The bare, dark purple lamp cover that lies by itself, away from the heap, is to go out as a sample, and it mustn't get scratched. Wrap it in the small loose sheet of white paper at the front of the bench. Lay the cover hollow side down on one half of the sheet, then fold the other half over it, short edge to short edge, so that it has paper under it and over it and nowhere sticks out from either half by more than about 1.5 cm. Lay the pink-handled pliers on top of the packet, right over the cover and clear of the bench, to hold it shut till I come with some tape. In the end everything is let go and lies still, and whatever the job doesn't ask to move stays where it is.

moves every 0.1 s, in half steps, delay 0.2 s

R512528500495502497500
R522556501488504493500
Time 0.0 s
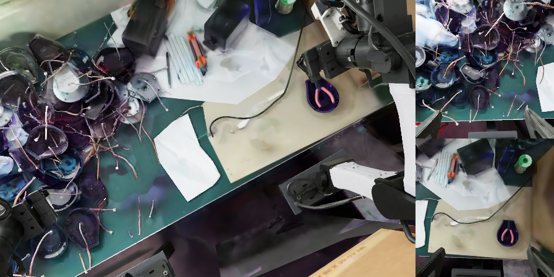C579 R560662329472586542586504550092 L412661249477587543589501546092

R528568500486504492500
R534566501486504492500
R536568502486504492500
R534564501489504491500
R534566501489504491494
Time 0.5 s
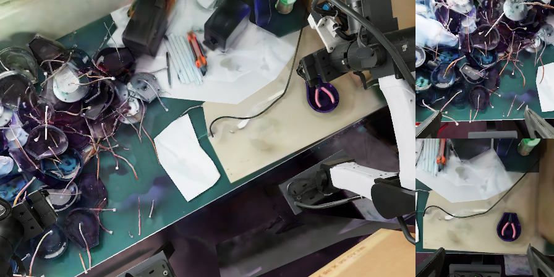C579 R564676329478592531588505547092 L412661249477587543589501546092

R537570503487504490494
R537568503487504490500
R537572503485502489500
R537576503484504488500
R537574503484504488500
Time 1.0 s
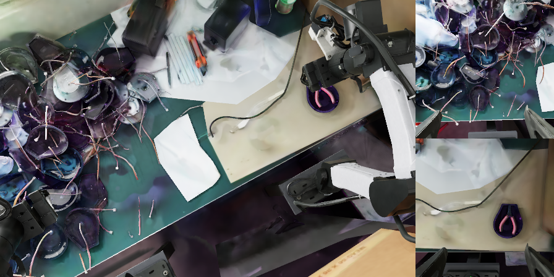C579 R570691328482596522590506544087 L412661249477587543589501546092

R539576504484504488495
R539578504484504488495
R538574501484504488500
R539576499482504487500
R540574502484504488500
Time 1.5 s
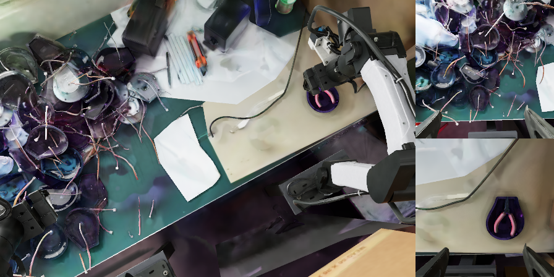C579 R576707329489599511591506541083 L412661249477587543589501546092

R538570501484504488500
R531548499489502491500
R526538499494500494500
R525534500496500495500
R523536499496500495500
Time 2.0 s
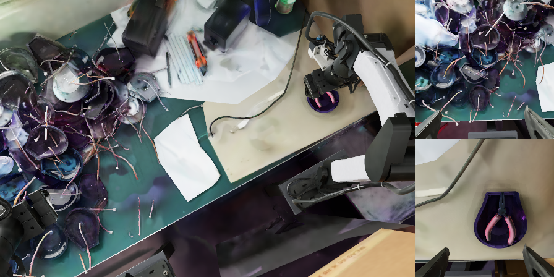C579 R582720329494600503592505538083 L412661249477587543589501546092

R522534498495500497500
R519528499
R519524499
R516520500
R514520499498500496500
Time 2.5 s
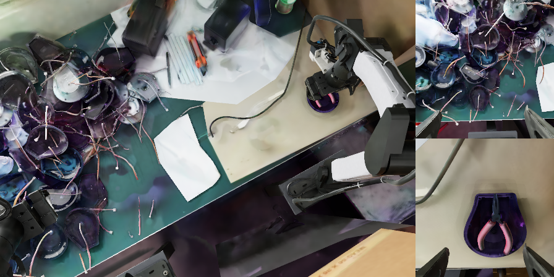C579 R584725329495600501592504538083 L412661249477587543589501546092

R514520499
R515518497
R513514498
R510508499
R509506500
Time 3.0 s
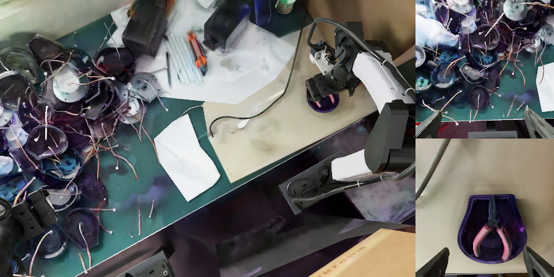C579 R586728329495600501592504538083 L412661249477587543589501546092

R509506500
R510506499
R507504499
R505502499
hold
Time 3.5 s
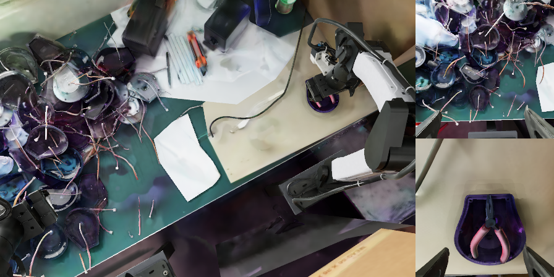C579 R586729329496600500592504538083 L412661249477587543589501546092

hold
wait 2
R505502491501510494480
R510504483503516490480
R512502479503520486491
R508492491506516490500
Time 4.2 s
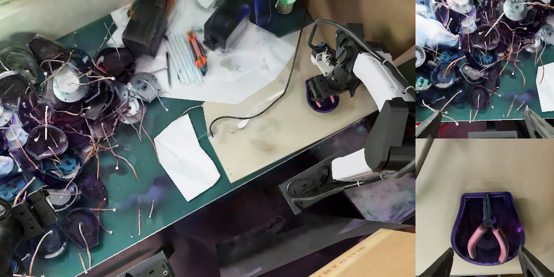C579 R588731327498600499593502536063 L412661249477587543589501546092

R504490500508512493500
R499496502509508496500
R496502502505506499500
R496502507505504499500
R496504511505502499500
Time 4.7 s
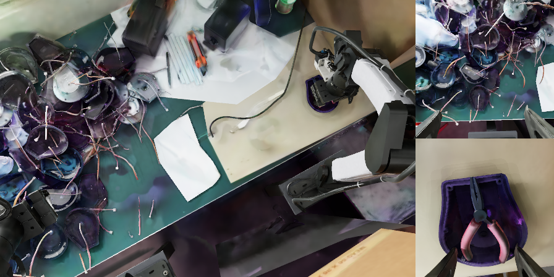C579 R589733325503600499595498530063 L412661249477587543589501546092

R494504506
R495502501
R494500499
R495498501
R493500501
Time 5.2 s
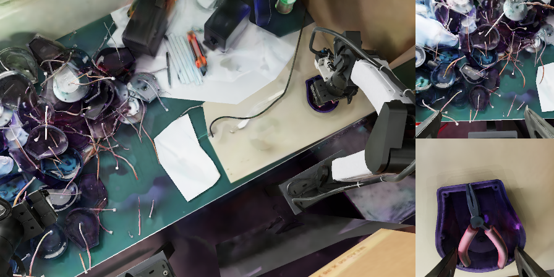C579 R590733327503600501595496530063 L412661249477587543589501546092

R493500501
R495498501
hold
hold
hold
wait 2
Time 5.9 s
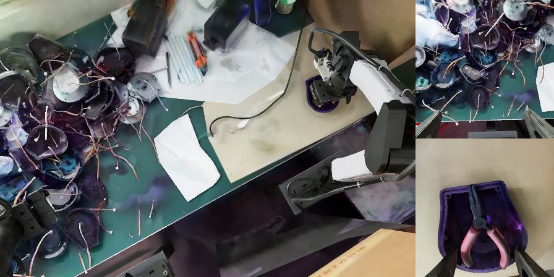C579 R589733327503600501596496529063 L412661249477587543589501546092

R500500500500500500476
R500500500500500500476
R500500500500500500486
R500500500500500500486
R500500500500500500486
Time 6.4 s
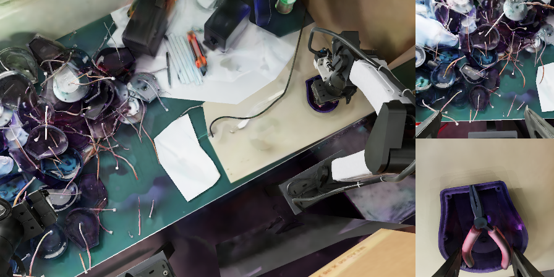C579 R589733327503600501596496529054 L412661249477587543589501546092

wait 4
R500470500
R500442500
R484428516504486500490
R468426537514472503490
R455446539514458503490
R452464532509450505490
R449474529507448504490
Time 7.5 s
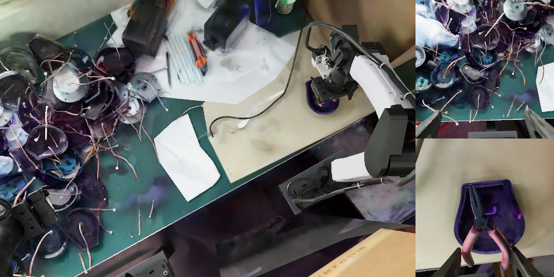C579 R585726326504600498592497538054 L412661249477587543589501546092

R447480528506446506490
R446486527501446505490
R446488527501444505490
R443488527501444505490
R442488525501444507490
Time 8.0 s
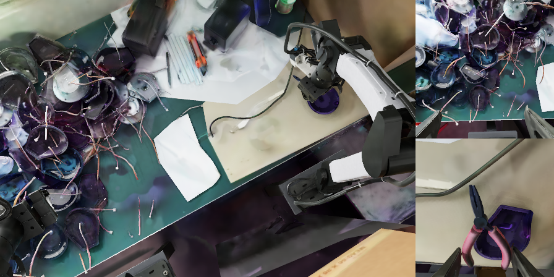C579 R575724329503600500575498566054 L412661249477587543589500546092

R441488526501444507490
R441488524500444509490
R439488523500444509490
R439488523500444509490
R439488523500444509490
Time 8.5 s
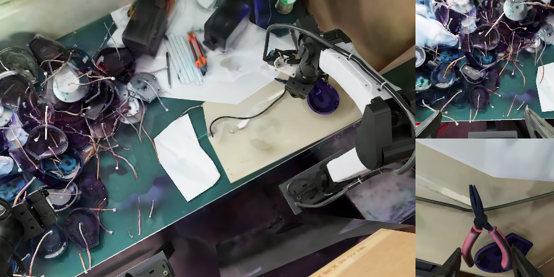C579 R565724332503600499548500588054 L412661249477587543589500546092

R440488521500444509490
R438488520500444509490
R438490520498444508490
R437498522498442508490
R437506522497442510490
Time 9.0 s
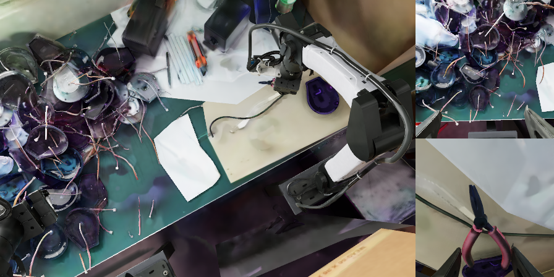C579 R554725335502600498516502599054 L412661249477587543589500546092

R452530516500456509490
R464550514500468509490
R478554506498480508490
R493558489494488503490
R496536486494492503490
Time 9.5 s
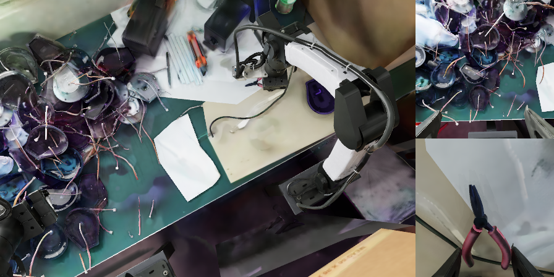C579 R547732339500600499492501600054 L412661249477587543589500546092

R494516490494494503490
R492506493495494504521
R492504493497494505521
R491504495497496505514
R494504494497496505500
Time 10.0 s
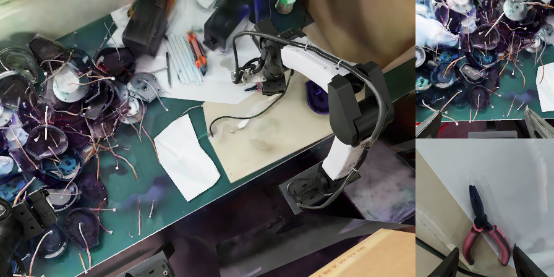C579 R547736338501600498490503599073 L412661249477587543589500546092

R494504494495496504500
R496502495
R499502497
hold
R502464501
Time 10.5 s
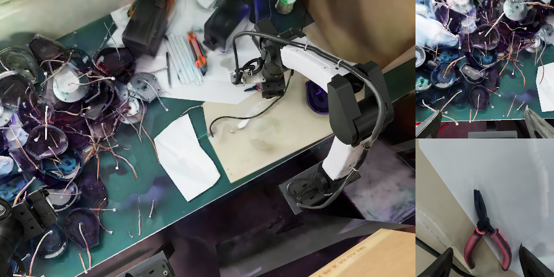C579 R546736337499600496488504599073 L412661249477587543589500546092

R502430501
R525412517506494501491
R547408534514486508491
R571426538514478508483
R583448540515474506487
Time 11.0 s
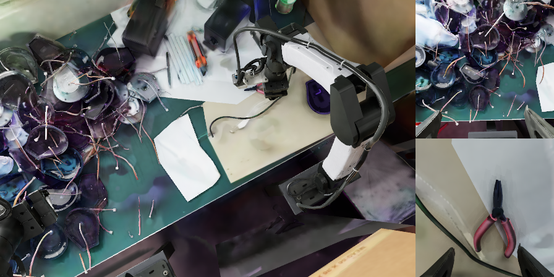C579 R550729335501600490485510598065 L412661249477587543589500546092

R580466534511472504494
R583474524510470503487
R584480518508470502487
R580484513508470502494
R557484509507476499500
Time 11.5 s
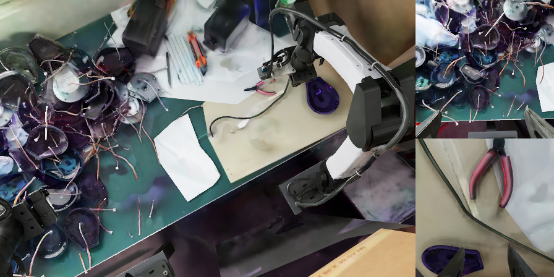C579 R566725340499600493472507596041 L412661249477587543589500546092

R544492507507480499495
R537500507507486499495
R540504507507492499500
R535502506505494499500
R530500503505496499500
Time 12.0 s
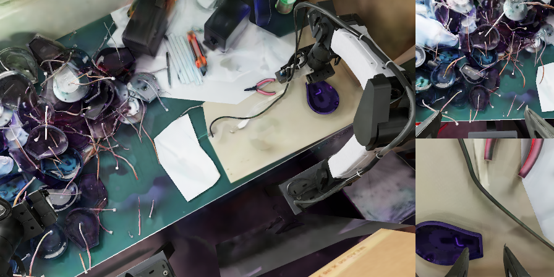C579 R575727341499600493461506592037 L412661249477587543589500546092

R528500504
R526502503
R526502503503500499500
R526504503
R522504501
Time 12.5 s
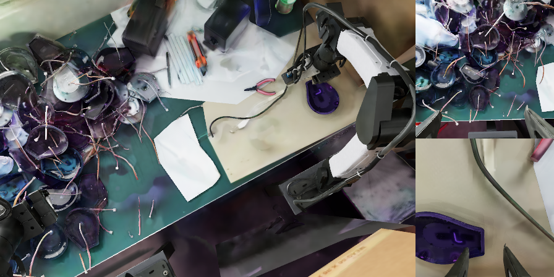C579 R579729342499600494459504591037 L412661249477587543589500546092

R516502500
R512502500
R511500501
R512500500
R512500500
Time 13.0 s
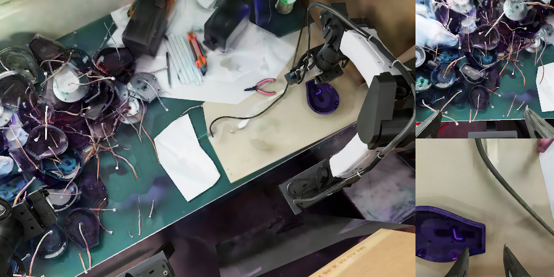C579 R580729342498600495458504590037 L412661249477587543589500546092

R509500500
R504500500
hold
hold
R503510495501498498500
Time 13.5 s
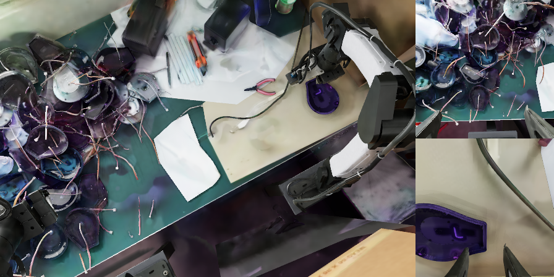C579 R581729342498600495459504591037 L412661249477587543589500546092

R502518492
R502520488
R502510492
R502508497
R502508504
R501512505
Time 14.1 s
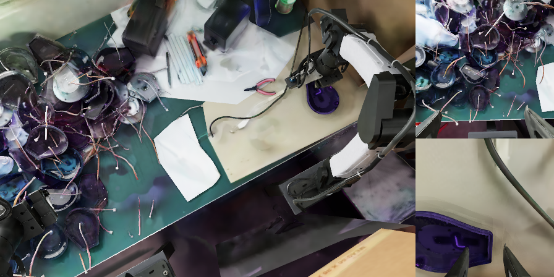C579 R581733341498600495458504591037 L412661249477587543589500546092

R502516504
R502518501
R503512499
R503506499
hold
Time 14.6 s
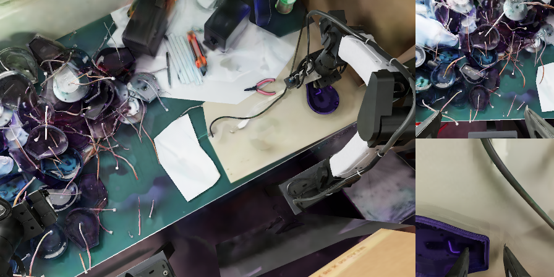C579 R581736342498600496458503591037 L412661249477587543589500546092

hold
R503502499498498499463
R503502499498498499463
R503500499498500499488
R503500499500500500493
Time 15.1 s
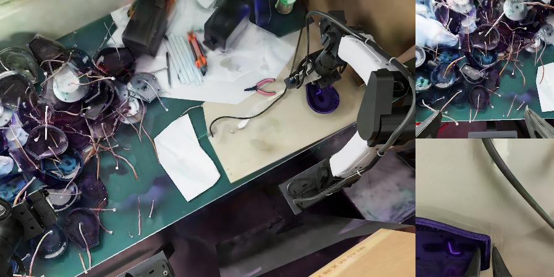C579 R581736342498600496458503591007 L412661249477587543589500546092

R502500501501500498494
R500500500500500500494
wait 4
R500470500
R498440499
R498430508
R471422518515496506494
R449420508517494514494
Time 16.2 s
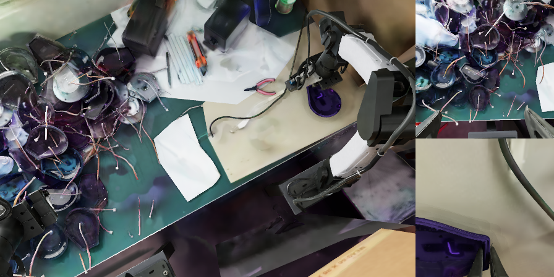C579 R582733338499599489458509590007 L412661249477587543589500546092

R435422497515492518494
R416430494516490525494
R405438490515490527494
R399444479513492530494
R421456481508496526494
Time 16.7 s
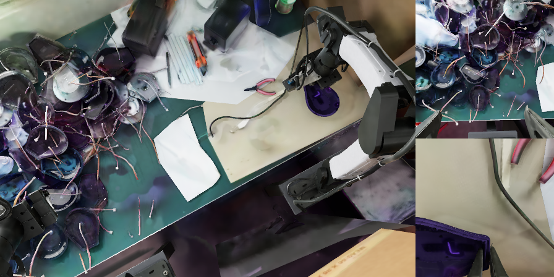C579 R573724336493599493451503587007 L412661249477587543589500546092

R424462473506496526494
R417466464503496527494
R403462456501492531494
R422464467503496527494
R422464467502496529494
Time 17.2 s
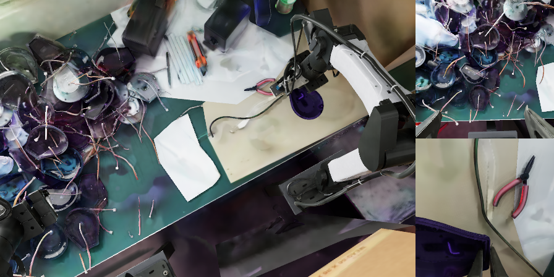C579 R559719331481598494445494584007 L412661249477587543589500546092

R417464460501494531494
R404458455503490536494
R426462465502494529494
R424462464500494532494 L514510508506510494500
R417462460500490537494 L529518519511518488500
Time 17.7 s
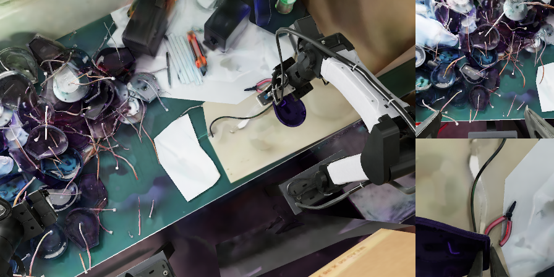C579 R546715325468594493441486580007 L412661249477587543589500546092

R414460453499488538494 L537520523515524486500
R412456448500486541494 L547514527521530484500
R409454446499484546494 L555514529523536483500
R423458449498486540494 L548508525520532486500
R423456445494484543494 L551512527523534483500
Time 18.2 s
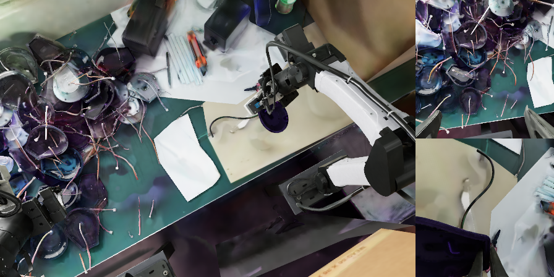C579 R533712319452587492438472573007 L418667253491586550593489535092

R416454441495482545494 L557514533526538483500
R433458448494486538494 L548508525521532484500
R433456444492484539494 L551506527523534483500
R429452443493480544494 L557510533527538481500
R420450434492476551494 L569522537529544477500
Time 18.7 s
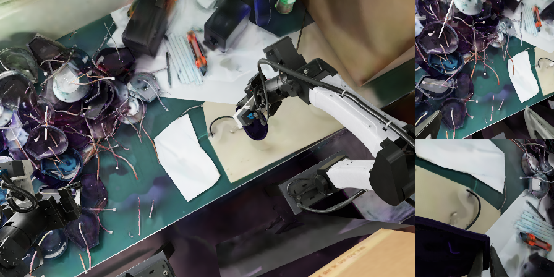C579 R520709313436576488438458567007 L426672257510581558595475517092

R422448426491474552494 L573520537530546476500
R426448423489472551494 L577518539531548474500
R432448422487470550494 L577518539532550472500
R436450422486470549494 L576522541530550471500
R439456421483468546494 L575522538531548469500
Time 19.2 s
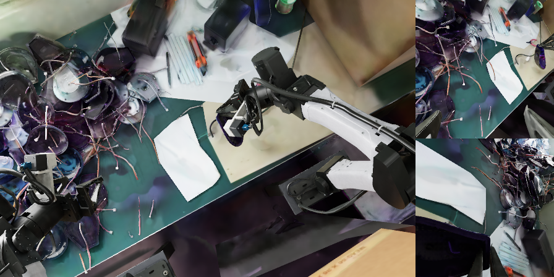C579 R505704306417553481446435554007 L437679264537569563591461490092

R442464421479466541494 L576520536533548470500
R446472421479466537494 L577518535533546470500
R448474422478466534494 L580516537531546469500
R449476423478466534494 L581516535531546469500
R452482427479466529494 L584514534529544468500
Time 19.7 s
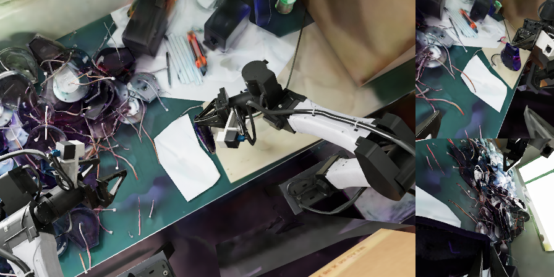C579 R490696297409523467464416542007 L450687272564551557576450459092

R459490431476468521494 L584510530528540470500
R471494442478472510494 L569502521522532473500
R487496458479480500494 L559496513516524477500
R495488472486486497494 L550494513515520481500
R496482479491490500494 L551494508510518483500
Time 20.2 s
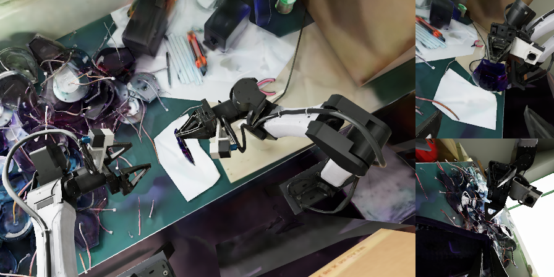C579 R482696289412504453474413541007 L463692278582534546557449436092

R496480479495492501494 L543498506504514481500
R495480481495492501494 L535500504500512484500
R496482482496492502494 L530498501499510486500
R496482486498494503494 L527498501501508487500
R498484492 L525498500501508487500
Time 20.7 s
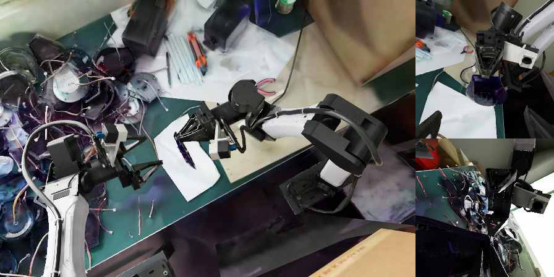C579 R482695287413503451472414544007 L470692281587527541549450428092

R498488496 L524500498496508486500
R497488501 L524500498498510487500
R497490501 L517500498499508490500
R499492502 L514498496498506492500
R500496500 L509496496499504493500
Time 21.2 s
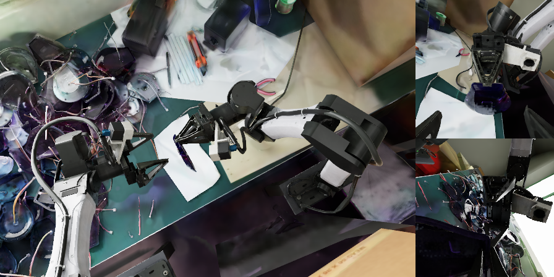C579 R481694286414502449472415544007 L473693282589523539545450426092

R500496500 L509496496499504493500
L507496495499504493500
L507496495501504494500
L507496495500504496500
L505498496
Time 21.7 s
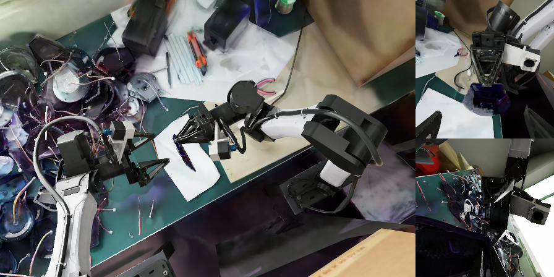C579 R481694286414502449472414544007 L474693282590522538544449426092

hold
hold
hold
hold
hold
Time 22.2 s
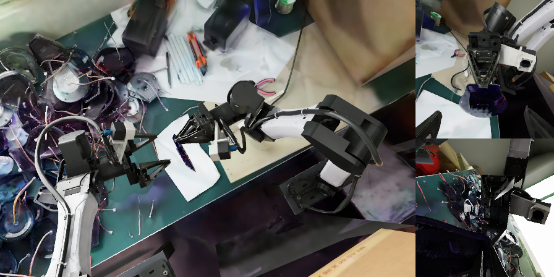C579 R481694286414501449473414544007 L475692281591521537542447426092

hold
hold
L512506507504500498500
L525512509506500494500
L533520503493498489500
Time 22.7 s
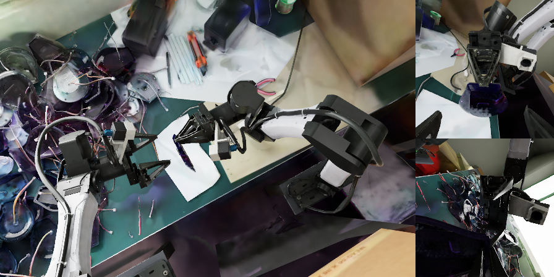C579 R481693286414501449473414544007 L475692282590520538543452423092

L529522493478498485500
L523518497476496486500
L518514501480496491500
L517514503481496494500
L516514504483494497500
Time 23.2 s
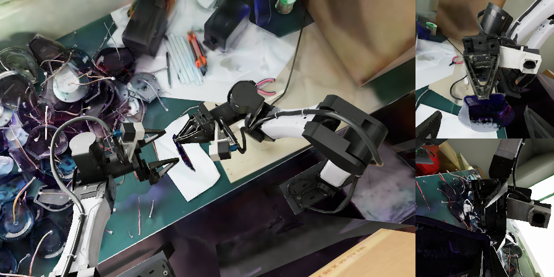C579 R481693286414501449473414544007 L481694283592514537539453421092

L514514508487494499500
L513514510489494499500
L505512507491494500500
L500512504491492500500
L498512503493492501500
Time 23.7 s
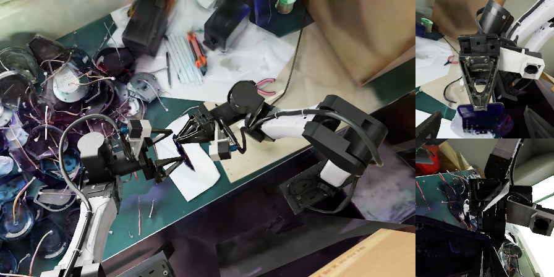C579 R481693286414501449473414543007 L484694284592514536538450422092

L498510503493494501500
L498510503493494501500
L498508503495494501500
L499508502495496501500
L499504502
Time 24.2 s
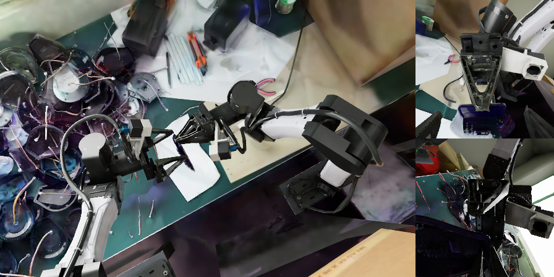C579 R481693286414501449473414543007 L484695284592515537539448424092

hold
hold
hold
hold
hold
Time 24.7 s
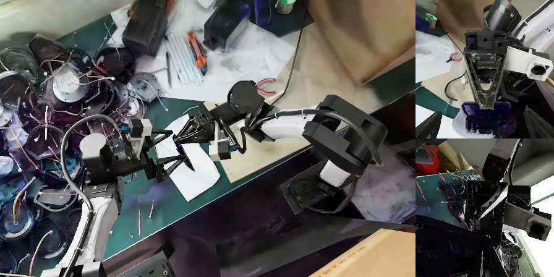C579 R481693286414501449473414543007 L484696285591516538540447425092

hold
hold
L504496500503500499492
L509494500503500499492
L507496499500500500488
L504500498497498501492
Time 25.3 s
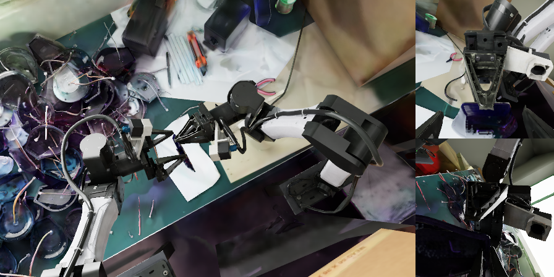C579 R481693286414501449473414543006 L485695285591515538540448424085

hold
hold
hold
L499496497
L499496497500500500460
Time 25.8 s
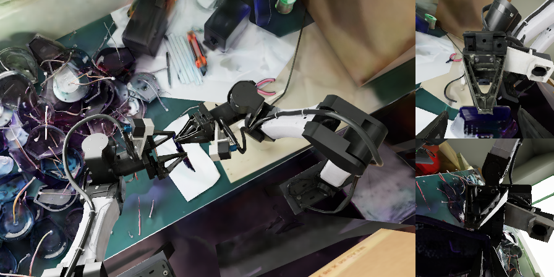C579 R481693286414501449473414543006 L485696285591516538541448425077

L499496497500500500460
L500496500501500498466
L500496500501500498466
L500496500500500500466
L500496500
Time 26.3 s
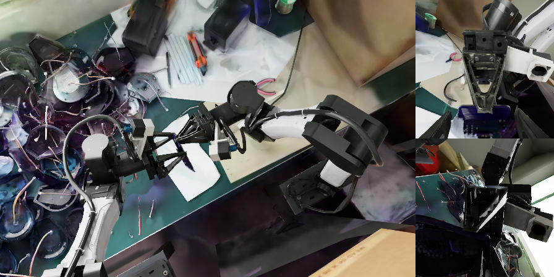C579 R481693286414501449473414543006 L485696285591516538541447425069

L500496500
L499496502
L499496502
L499496502
L499496502
L499496502
L499496502
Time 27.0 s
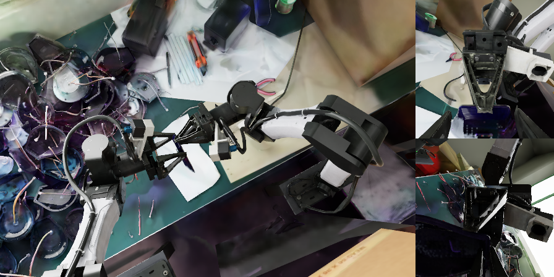C579 R481693286414501449473414544007 L485696284591516538541447425069

L499496502
L499496502
L499496502
L501496503
L502496501
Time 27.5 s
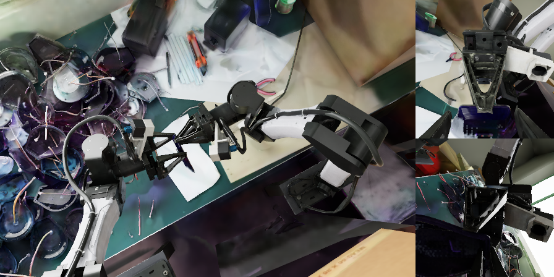C579 R481693286414501449473414543007 L485696284591516538541447425069

L501496503
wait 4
R500502500501500498520
R500502500499500497520
R500502500498500499514
L500508496
L500508496
L500508496
L500508496
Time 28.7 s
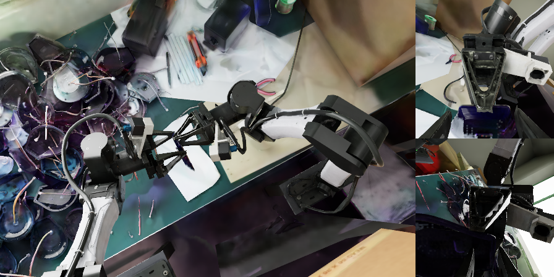C579 R481693286414501449474413542025 L485695285591516538540448425069

L500508496
R525504517496504491500 L500508496
R550506533496510484500 L500508496
R563500536500512484500 L500508496
R567504536502514480505 L505514491498506515490
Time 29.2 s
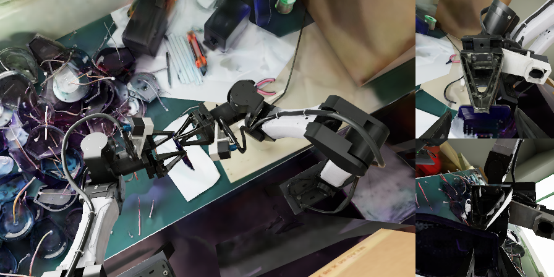C579 R483694288413505451469418548025 L485695285591516538540448425069

R565516535500516475505 L509520489499512530490
R564516541504520472507 L513506498517518542490
R559512545508520474505 L511490513539524550490
R551502552512522475505 L511502513537526553490
R547498559515524474500 L510514510531526555490
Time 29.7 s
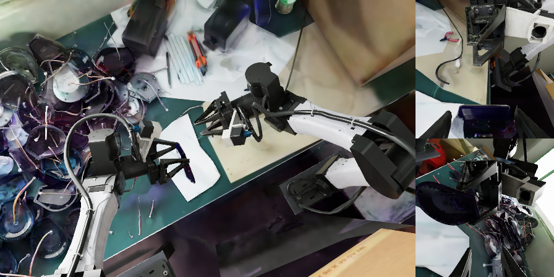C579 R498697296411524461456434561033 L487700279590533527542441431069

R546500561515524474506 L508526509524526555490
R547504563514524471505 L505530507519524555490
R549508563511522469506 L505530507516524553490
R549510563510522466500 L504530505512522553490
R549514560510522466506 L504530505509522553490
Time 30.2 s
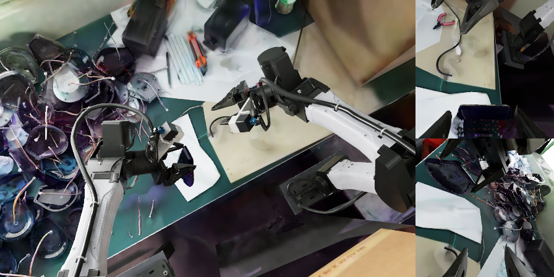C579 R508699305414545475452448571042 L491703277580558516544462419069

R549520560508522466505 L502530504506520554490
R551528556504524461507 L502530504504520553490
R551532556502524460505 L501530503504520553490
R549538555499526458506 L501530503503518552490
R552540555499526458505 L498528503503518552490
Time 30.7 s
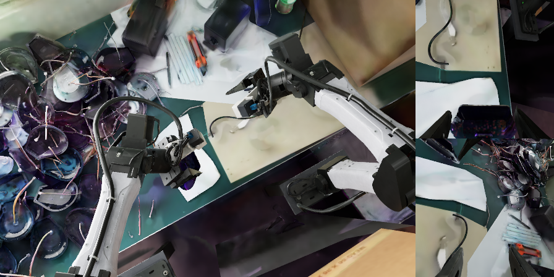C579 R518701315425565487452461579051 L494708274560580506540476412069

R553544553494528458507 L498528503503518552490
R554546551492528457505 L498528503504518553490
R553548549492530457507 L500530504503518555490
R552548546492530457505 L498530503502518554490
R553548544491530456507 L500532504502518554490
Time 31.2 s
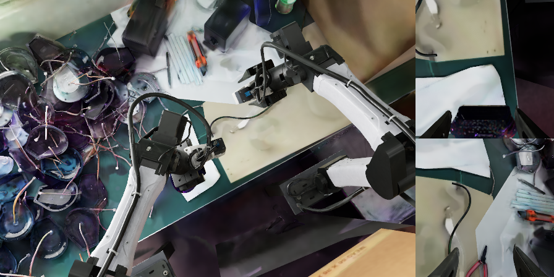C579 R527708323444583496457476587062 L496713271533594498533486406069

R555550545491532456505 L499532506503516555490
R556552543491532456508 L501536505504516553490
R557550542492532454506 L502538508504516553490
R554550538492530457507 L505554512505512549490
R547546534494526462505 L509562517505510544490
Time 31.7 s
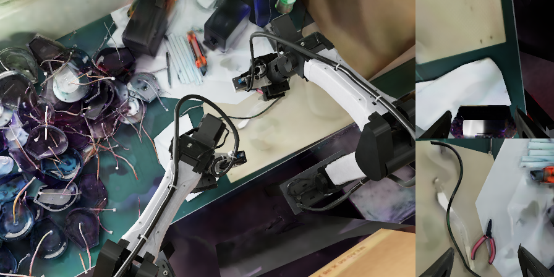C579 R536716331468595499469491595073 L499721268502600494520494402069

R541540528493522468500 L507560516506506538490
R530528520495516476500 L503538515506502526490
R526532515496514482500 L499524518509500517490
R524538511496512484500 L499518522508498509490
R521542507494510483500 L499520518507498508490
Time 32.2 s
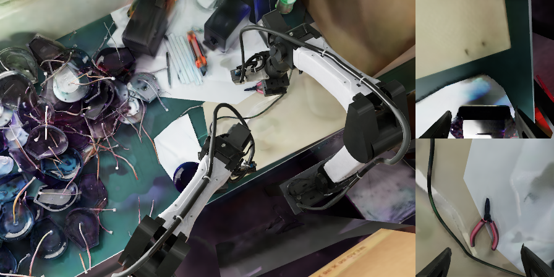C579 R542722336486599500481498598078 L502732268483598493514495401069

R520542505493508484500 L497524510503498511490
R517534507495508488500 L498524508502498508490
R515530506497506489500 L497522505502498508490
R513530505496506491500 L495522504501498510490
R512532502494504490500 L493524501500498509490
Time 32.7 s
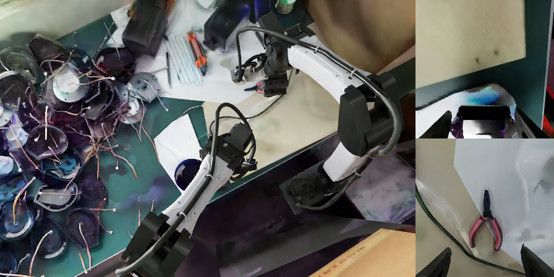C579 R544727336494600498486501599078 L503734270483599496514498401069

R512534502494504490500 L494526499500498509490
R510526503496504491500 L492522498500498509490
R508520502497502494500 L490520497499498511490
R506514501 L490518497499500511490
R504514500 L490516497499500511490
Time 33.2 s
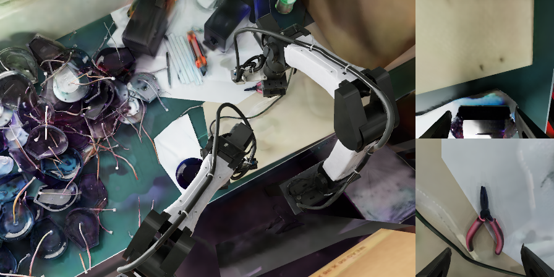C579 R546730337498600497489503599078 L503735270483599496515499401069

R504514500 L490514497500500509490
R504514500 L490514497500498509490
R502510501 L492512498498498508490
R502506501 L494510499
L496504500
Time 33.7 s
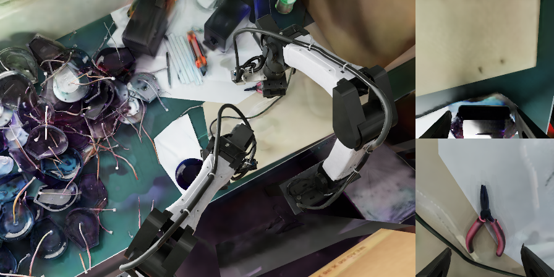C579 R546732337499600496489504599078 L502737270480598496515499401069

L497504501
L497504501
L497504501
L499502502500500500516
L497500501500500500516
L501460507500498500512
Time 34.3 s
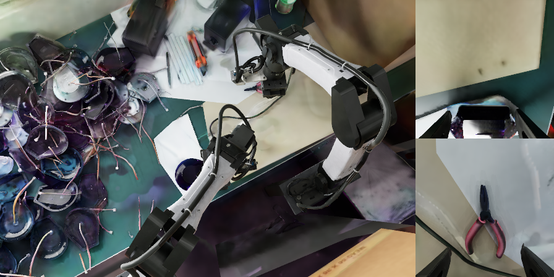C579 R546732337499600496489504599078 L502737270480598497515500401070

L505424507497494498500
L491426536503482490489
L480446564514472483489
L462468559509468484495
L455474559507466483489
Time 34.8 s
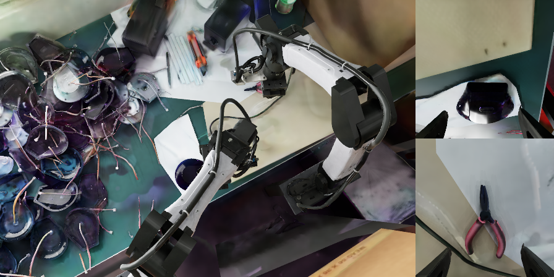C579 R546732337499600496489504599078 L500730273478597495521500402073

L458478561509466480489
L463484553508470482495
L459486555505468482489
L460484562509466480489
L464484560508468482494
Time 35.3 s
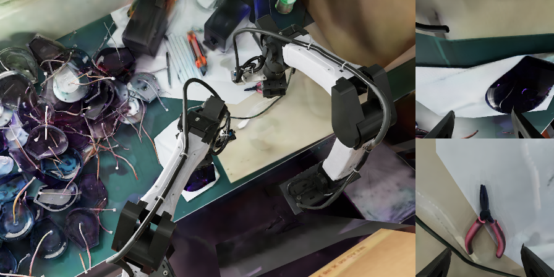C579 R546732337499600496489504599078 L488728284484599494542501409057

L459484560508466482489
L462484563511466481489
L463486557508468482495
L468496548507476483495
L479502541508484486495
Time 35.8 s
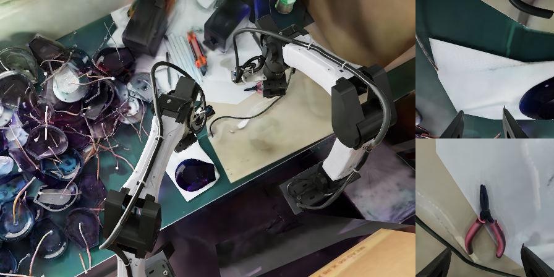C579 R546732337499600496489504599078 L477729296491600495562502421041

L489506531505490487500
L494502531506494490500
L496498532508496491500
L497494530508496491500
L496492528508496491500
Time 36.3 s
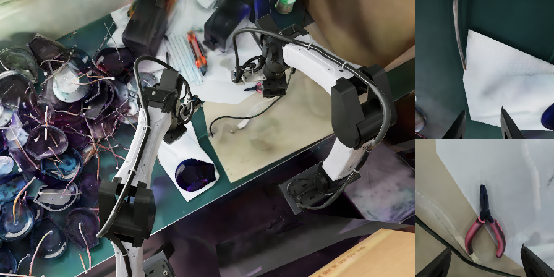C579 R546732337499600496489504599078 L473733300494600494568500426037

L496492528508496491500
L496492528509496489500
L496492528509496489500
L499488522508496491500
L503484520507498492500
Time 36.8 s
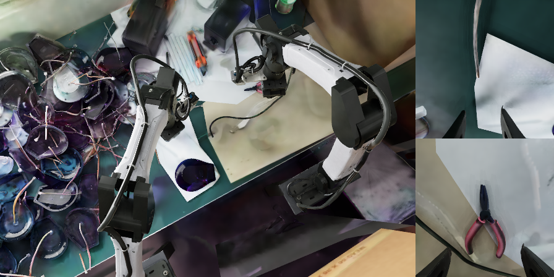C579 R546732337499600496489504599078 L471736302495600495569500428037

L505482519507500492500
L504480516507500492500
L504482514507500492500
L504482514507500492500
L504482514507500492500
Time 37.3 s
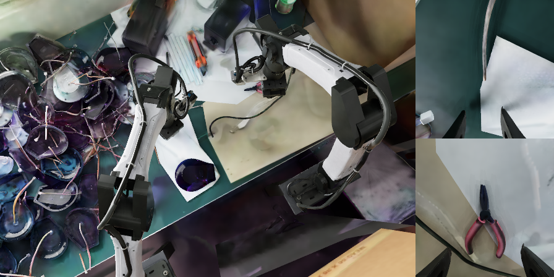C579 R546732337499600496489504599078 L471736303496600495570500428037

L503484511506500494500
L502486508
L502488504
L501490503
L501490503
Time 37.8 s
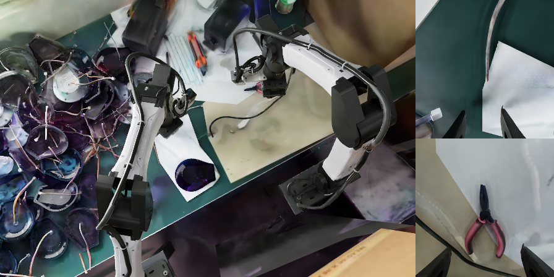C579 R546732337499600496489504599078 L471735304499600496570498429037

L499490502
L500490500
L499490502
L500490500
L499490502
L499492502
L500494500
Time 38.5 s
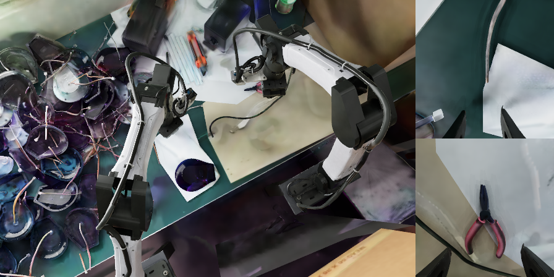C579 R546732337499600496489504599078 L471735304499600497570499428037

L498496499
hold
hold
hold
hold
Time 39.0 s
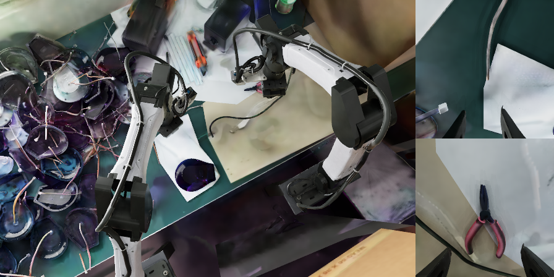C579 R546732337499600496489504599078 L471734305499600498570499428037

hold
L500508496
L504512493
L506514490
L505520491
L506522494
L506522497
L504522493
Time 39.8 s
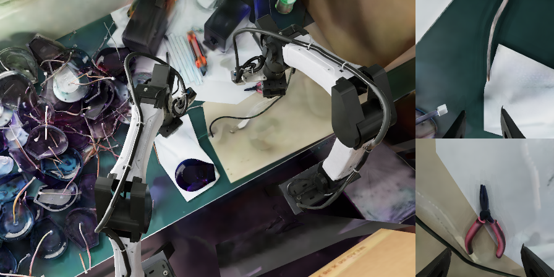C579 R546732337499600496489504599078 L471734305499600500570500429037

L505522491
L505522491
L505522491
L505522491
L503522490
L502520492
L501516494
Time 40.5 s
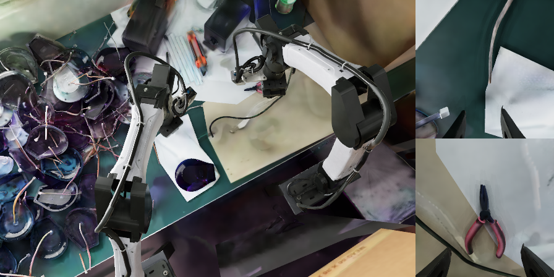C579 R546732337499600496489504599078 L471735305499600500570500429037

L502514497
L502512497
L502512497
L502512497
L502510497
L501506498
hold
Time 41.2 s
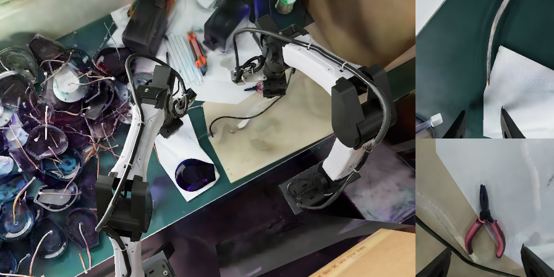C579 R546732337499600496489504599078 L471737304499600498570499429037

hold
hold
L497500501500500500463
L500500500500500500463
L500500500500500500488
L497500501500500500492
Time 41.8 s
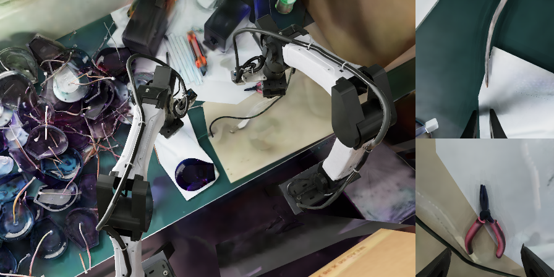C579 R546732337499600496489504599078 L471737304499600498570499429009

L497500501500500500492
L499500502500500500492
L499500502
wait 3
L500486496516502500492
L502470492531504499492
L506458485542506503492
L508448482542508508492
L510438474541508512492
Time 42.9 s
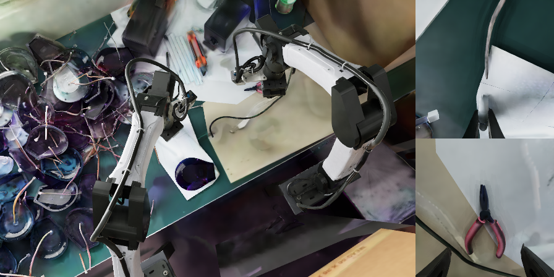C579 R546732337499600496489504599078 L471736304499599512570509429009

L512434470542508515492
L513428468545508519492
L510424471546506520492
L510422466545504521492
L508422466547504522492
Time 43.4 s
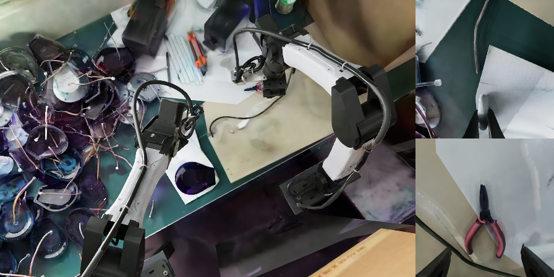C579 R546732337499600496489504599078 L475729300493591540563536431009

L509422459547504522492
L511420453547504522492
L516426444539508520492
L519430437532512516492
L521444434522516515492
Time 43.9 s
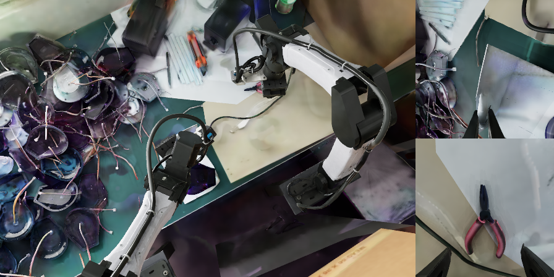C579 R546732337499600496489504599078 L480720290486575564553561441009

L524454433516520512492
L527470432511522513492
L529482429505522515492
L528494431500522516492
L527502432497520517492
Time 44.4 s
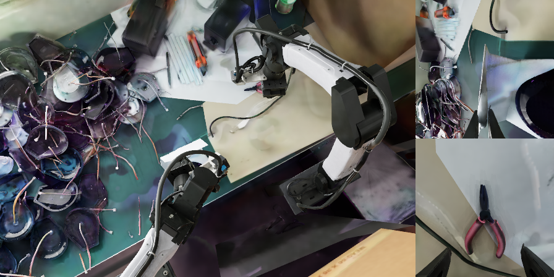C579 R546732337499600496489504599078 L487717276490570571538568438009

L526510439496516516492
L523514447494512515492
L513506466496506507492
L508512474494502506492
L506516478493500505492
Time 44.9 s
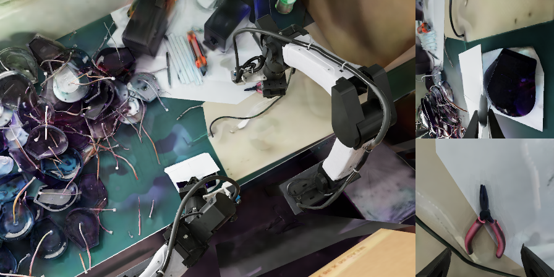C579 R546732337499600496489504599078 L493721263491574567521567429009

L508518477492500507492
L508510486494500503492
L510502494496498500492
L513496498496498500492
L517496498497498498492
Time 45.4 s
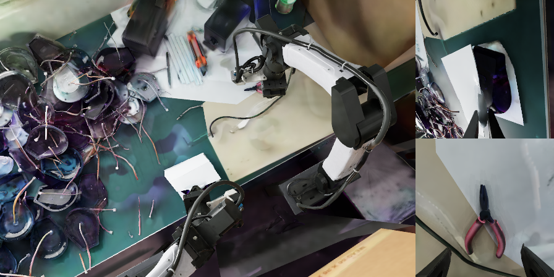C579 R546732337499600496489504599078 L493728258486579560515562423009

L519494499498500496492
L519494499495500497492
L518494501
L519490504
L516484504501500494492
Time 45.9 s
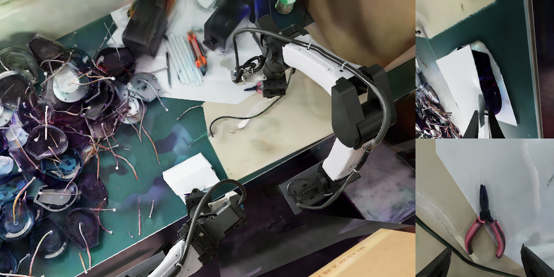C579 R546732337499600496489504599078 L493731257482581555513558419009

L516482504502500492492
L517482507502500492492
L515482506502500492492
L515482506502500492492
L513484505503500495492
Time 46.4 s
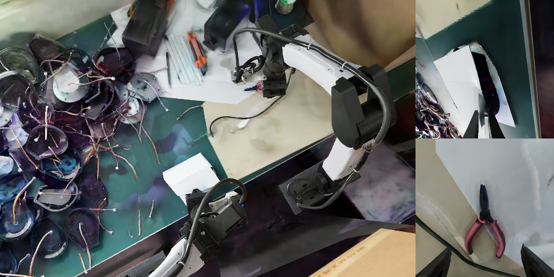C579 R546732337499600496489504599078 L494731257482582555513557419009

L510486503
L508490502
L503492502
L502494501
L502494501
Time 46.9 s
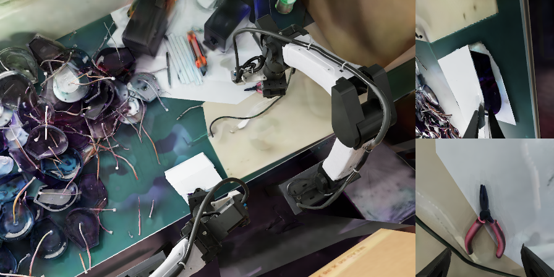C579 R546732337499600496489504599078 L495730257484582555514557419009

L500494500
L499496502
hold
hold
hold
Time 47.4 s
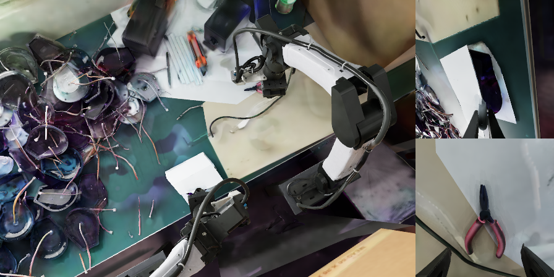C579 R546732337499600496489504599078 L496729257484582556515558420009

hold
L499500502500500500518
L499500502500500500518
L499500502500500500513
hold
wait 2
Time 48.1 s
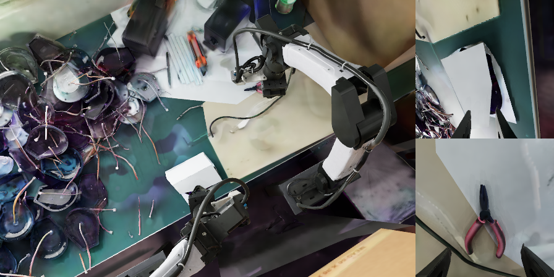C579 R546732337499600496489504599078 L496729257484582556515558420025

L503476483
L508450466
L512444467
L492442482499490486500
L460446486489484482500
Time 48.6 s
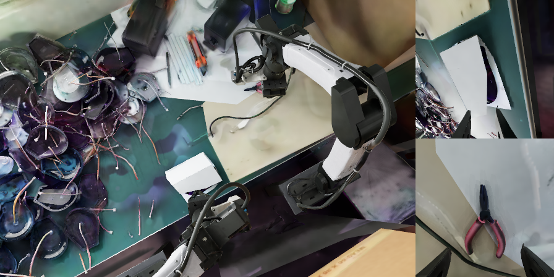C579 R546732337499600496489504599078 L496723252485582555512556418025

L461460487488486484500
L457468499484484479500
L444482501476484477500
L450488499478488483500
R505502499500512500500 L454484499477492480500
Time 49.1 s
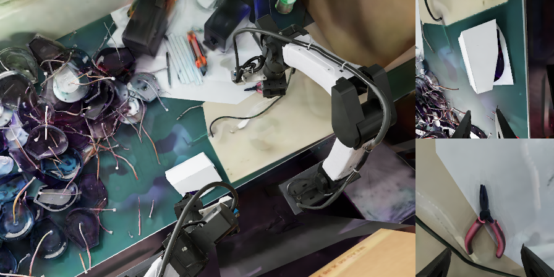C579 R546732337499600496489504599078 L486714251487587547529549418025

R511504497500526500500 L450484499472492477500
R512506495500526500500 L459486500477494480500
R507508495500520500500 L461482501479496476500
R503510495502512501500 L453482498474494474500
R502506497502508501500 L461484501479496476500
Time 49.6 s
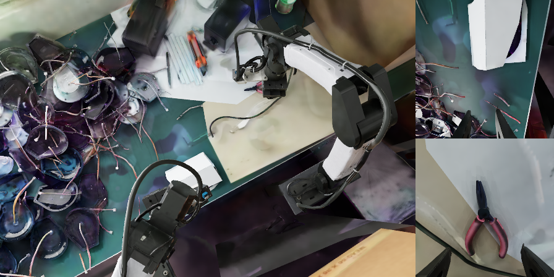C579 R547733337499600495498505600078 L474709253493594535544534417025

R501510498 L467484502482498476500
R498512503 L466488499477500475500
R499514502 L462490502476498477500
R501514498 L484498504483502481500
R502510497 L492502502487504483500
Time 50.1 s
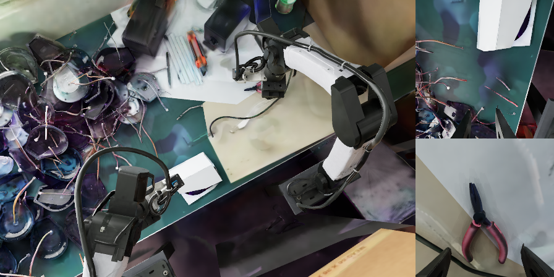C579 R547735337498600497500503600078 L461704253503597523556517419025

R502506497 L488500500486502485500
R502506497 L484500500486500485500
R502506497 L487502502487500486500
R502504497 L492502502489500487500
L493504501488500489500
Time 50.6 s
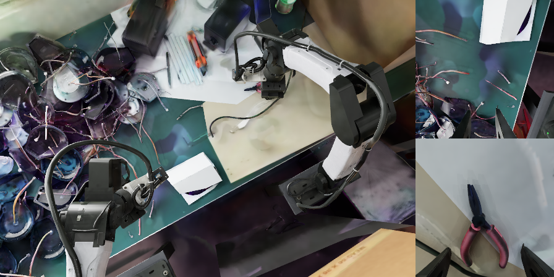C579 R547736337498600497500503600078 L457702254509598518559509420025

L493504501488500489500
L491504500488500489500
L493504501490500490500
L499506502492502491500
L504508500493502492500
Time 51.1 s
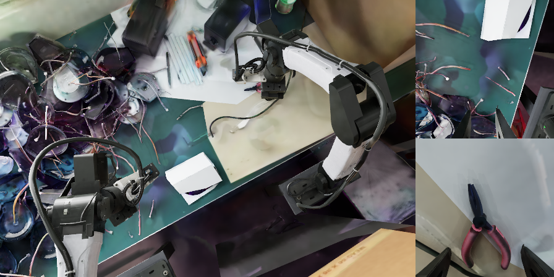C579 R547736337499600496501504600078 L454700254512598514561504421025

L505510499492502493500
L505510499492502493500
L505510499492502493500
L504508500494500494500
L503504499
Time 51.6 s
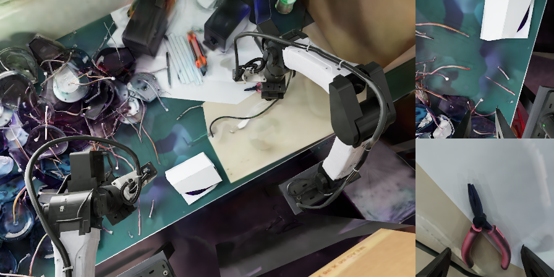C579 R547736337499600496501504600078 L454701254514598512560501420025

hold
hold
hold
hold
R499500502500500500462
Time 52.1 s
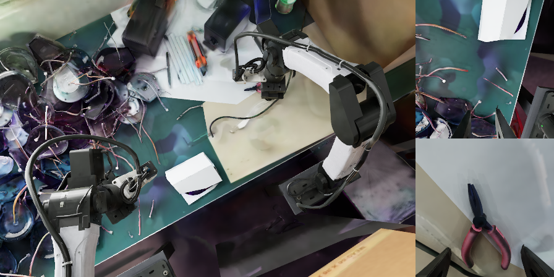C579 R547736337499600496501504600078 L454701254516598511561499420025

R500500500500500500462
R500500500500500500482
R499500502500500500486
R499498502500500500486
R499500502500500500486
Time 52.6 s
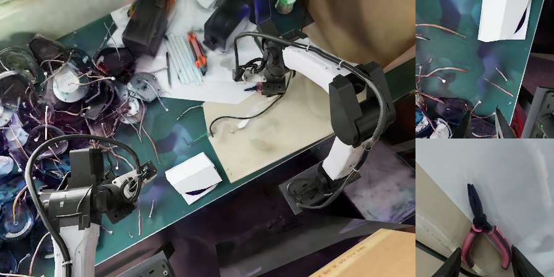C579 R547736337499600496501504600054 L454701254516598511561499420025

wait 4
R494462490
R487424479
R469412466507494504490
R443408470522490510490
R438418460522488510490
R443444442517488507490
R448468434513488505490
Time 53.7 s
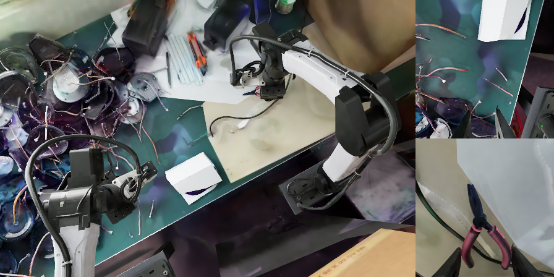C579 R542726329499600496497503600054 L454701254516598511561499420025

R450480426514486503490
R464482445512490502490
R464480450514492503490
R460482445516490504490
R452482434516486504490
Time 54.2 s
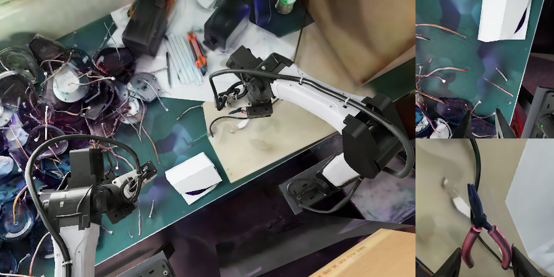C579 R533724316498600500487500599054 L454701254516598511561499420025

R464482450513492505490
R465482452513492505490
R462482446515492506490
R452482434517488507490
R466480451514492508490
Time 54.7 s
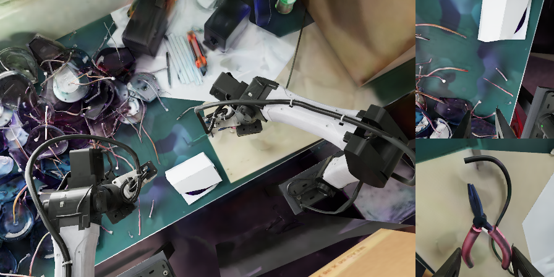C579 R524724304497600505477494597054 L454701254516598511561499420025

R467480453515492506490
R461480448515492506490
R449480436517488507490
R457482455514492508490
R453482457513492510490
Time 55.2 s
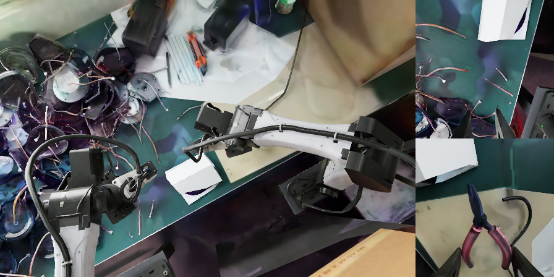C579 R516724291496599510466489594054 L454701254516598511561499420025

R443480454515490511490
R432478441515486511490
R444476457513492510490
R447482460513494510490
R450488462513494510490
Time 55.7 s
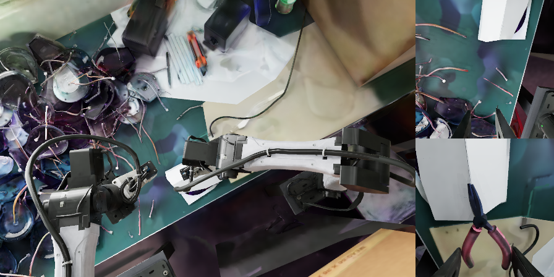C579 R508725279494599514458484589054 L454701254516598511561499420025

R450490458512492511490
R454490464510492510490
R462482478510496510490
R467490488507498511490
R472496493506500510490
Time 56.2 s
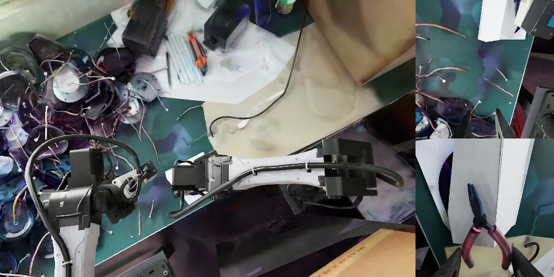C579 R503727272493598518453481586054 L454701254516598511561499420025

R478500494507500508490
R483502493506500506490
R484502491505498507490
R488504493504498505490
R492508493505498503490
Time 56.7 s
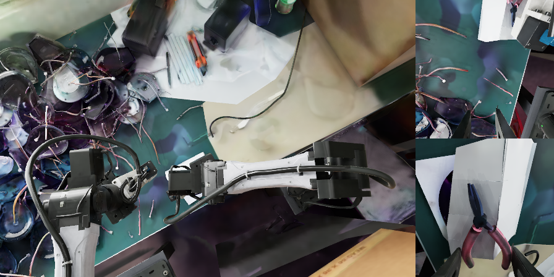C579 R500729271490598519454479586054 L454701254516598511561499420025

R496508495
R498506496
R499504497
R499504497
R499504497
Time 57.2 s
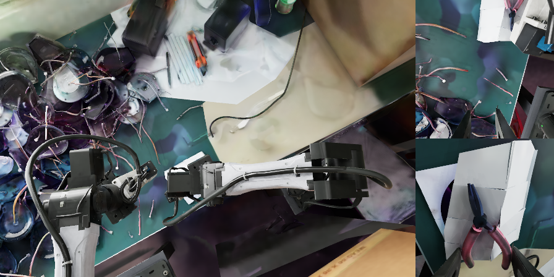C579 R499730270489598519454478586054 L454701254516598511561499420025

R499504497
hold
hold
hold
hold
hold
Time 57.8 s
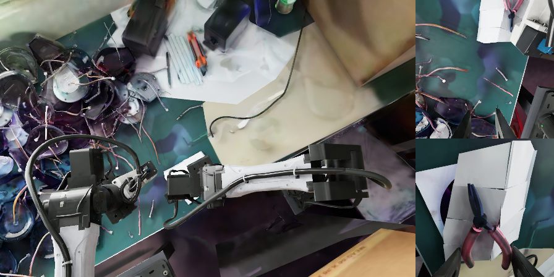C579 R498730270488597521454476585054 L454701254516598511561499420025

hold
R503500499498500499520
R503496499498500499520
R507468492498500499514
R511436485
R526414492484498507500
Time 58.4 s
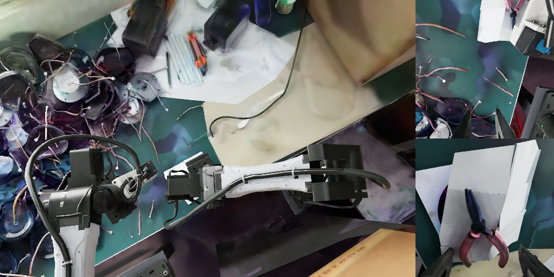C579 R498731270489597521454476585072 L454701254516598511561499420025

R522392501472498521500
R537390512460498526500
R559410522454494520500
R570430519450490515500
R568434514448486514500
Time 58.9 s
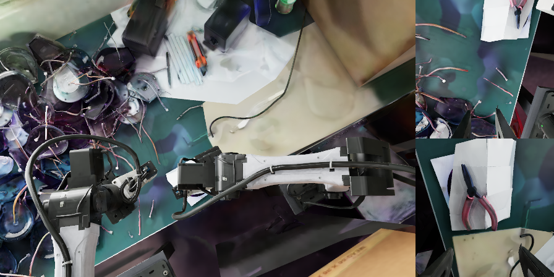C579 R507716273485598509457485589073 L454701254516598511561499420025

R542448499462484515500
R515462486476484514500
R505476480485486510500
R505482487491492508500
R505482491493496508500
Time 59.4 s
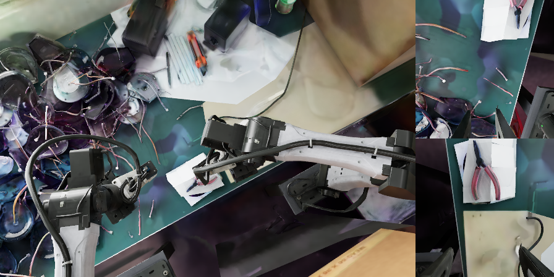C579 R515710276482598489454502589073 L454701254516598511561499420025

R506482494494496506500
R504482498497498505500
R501486498
R497490501
R497494501
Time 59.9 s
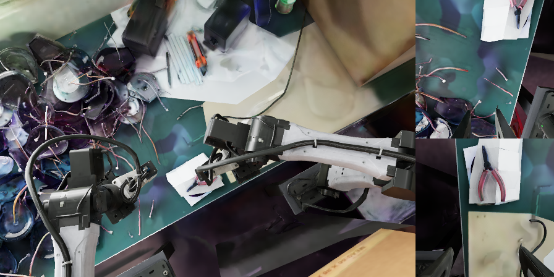C579 R517709274480597485452504588073 L454701254516598511561499420025

R496496502
R496496502
R496496502
R496496502
R496496502
R496496502
R496496502
R497496501
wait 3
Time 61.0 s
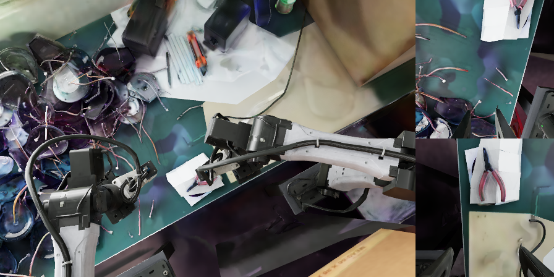C579 R516708274480597485452503588073 L454701254516598511561499420025

hold
hold
hold
hold
hold
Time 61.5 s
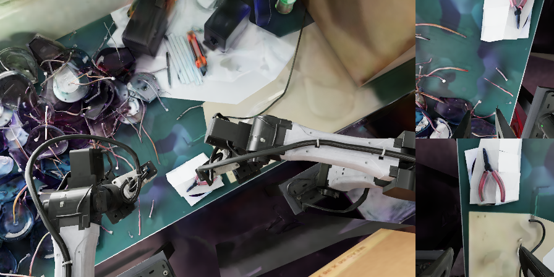C579 R516708274479597485452503588073 L454701254516598511561499420025

hold
hold
hold
hold
hold
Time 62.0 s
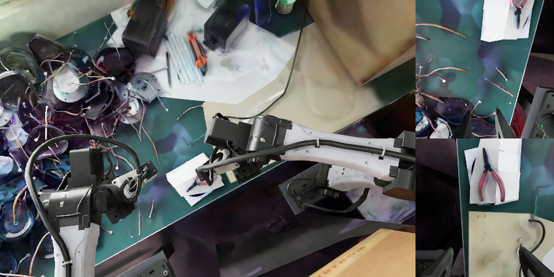C579 R516708275480597485452503588073 L454701254516598511561499420025

done
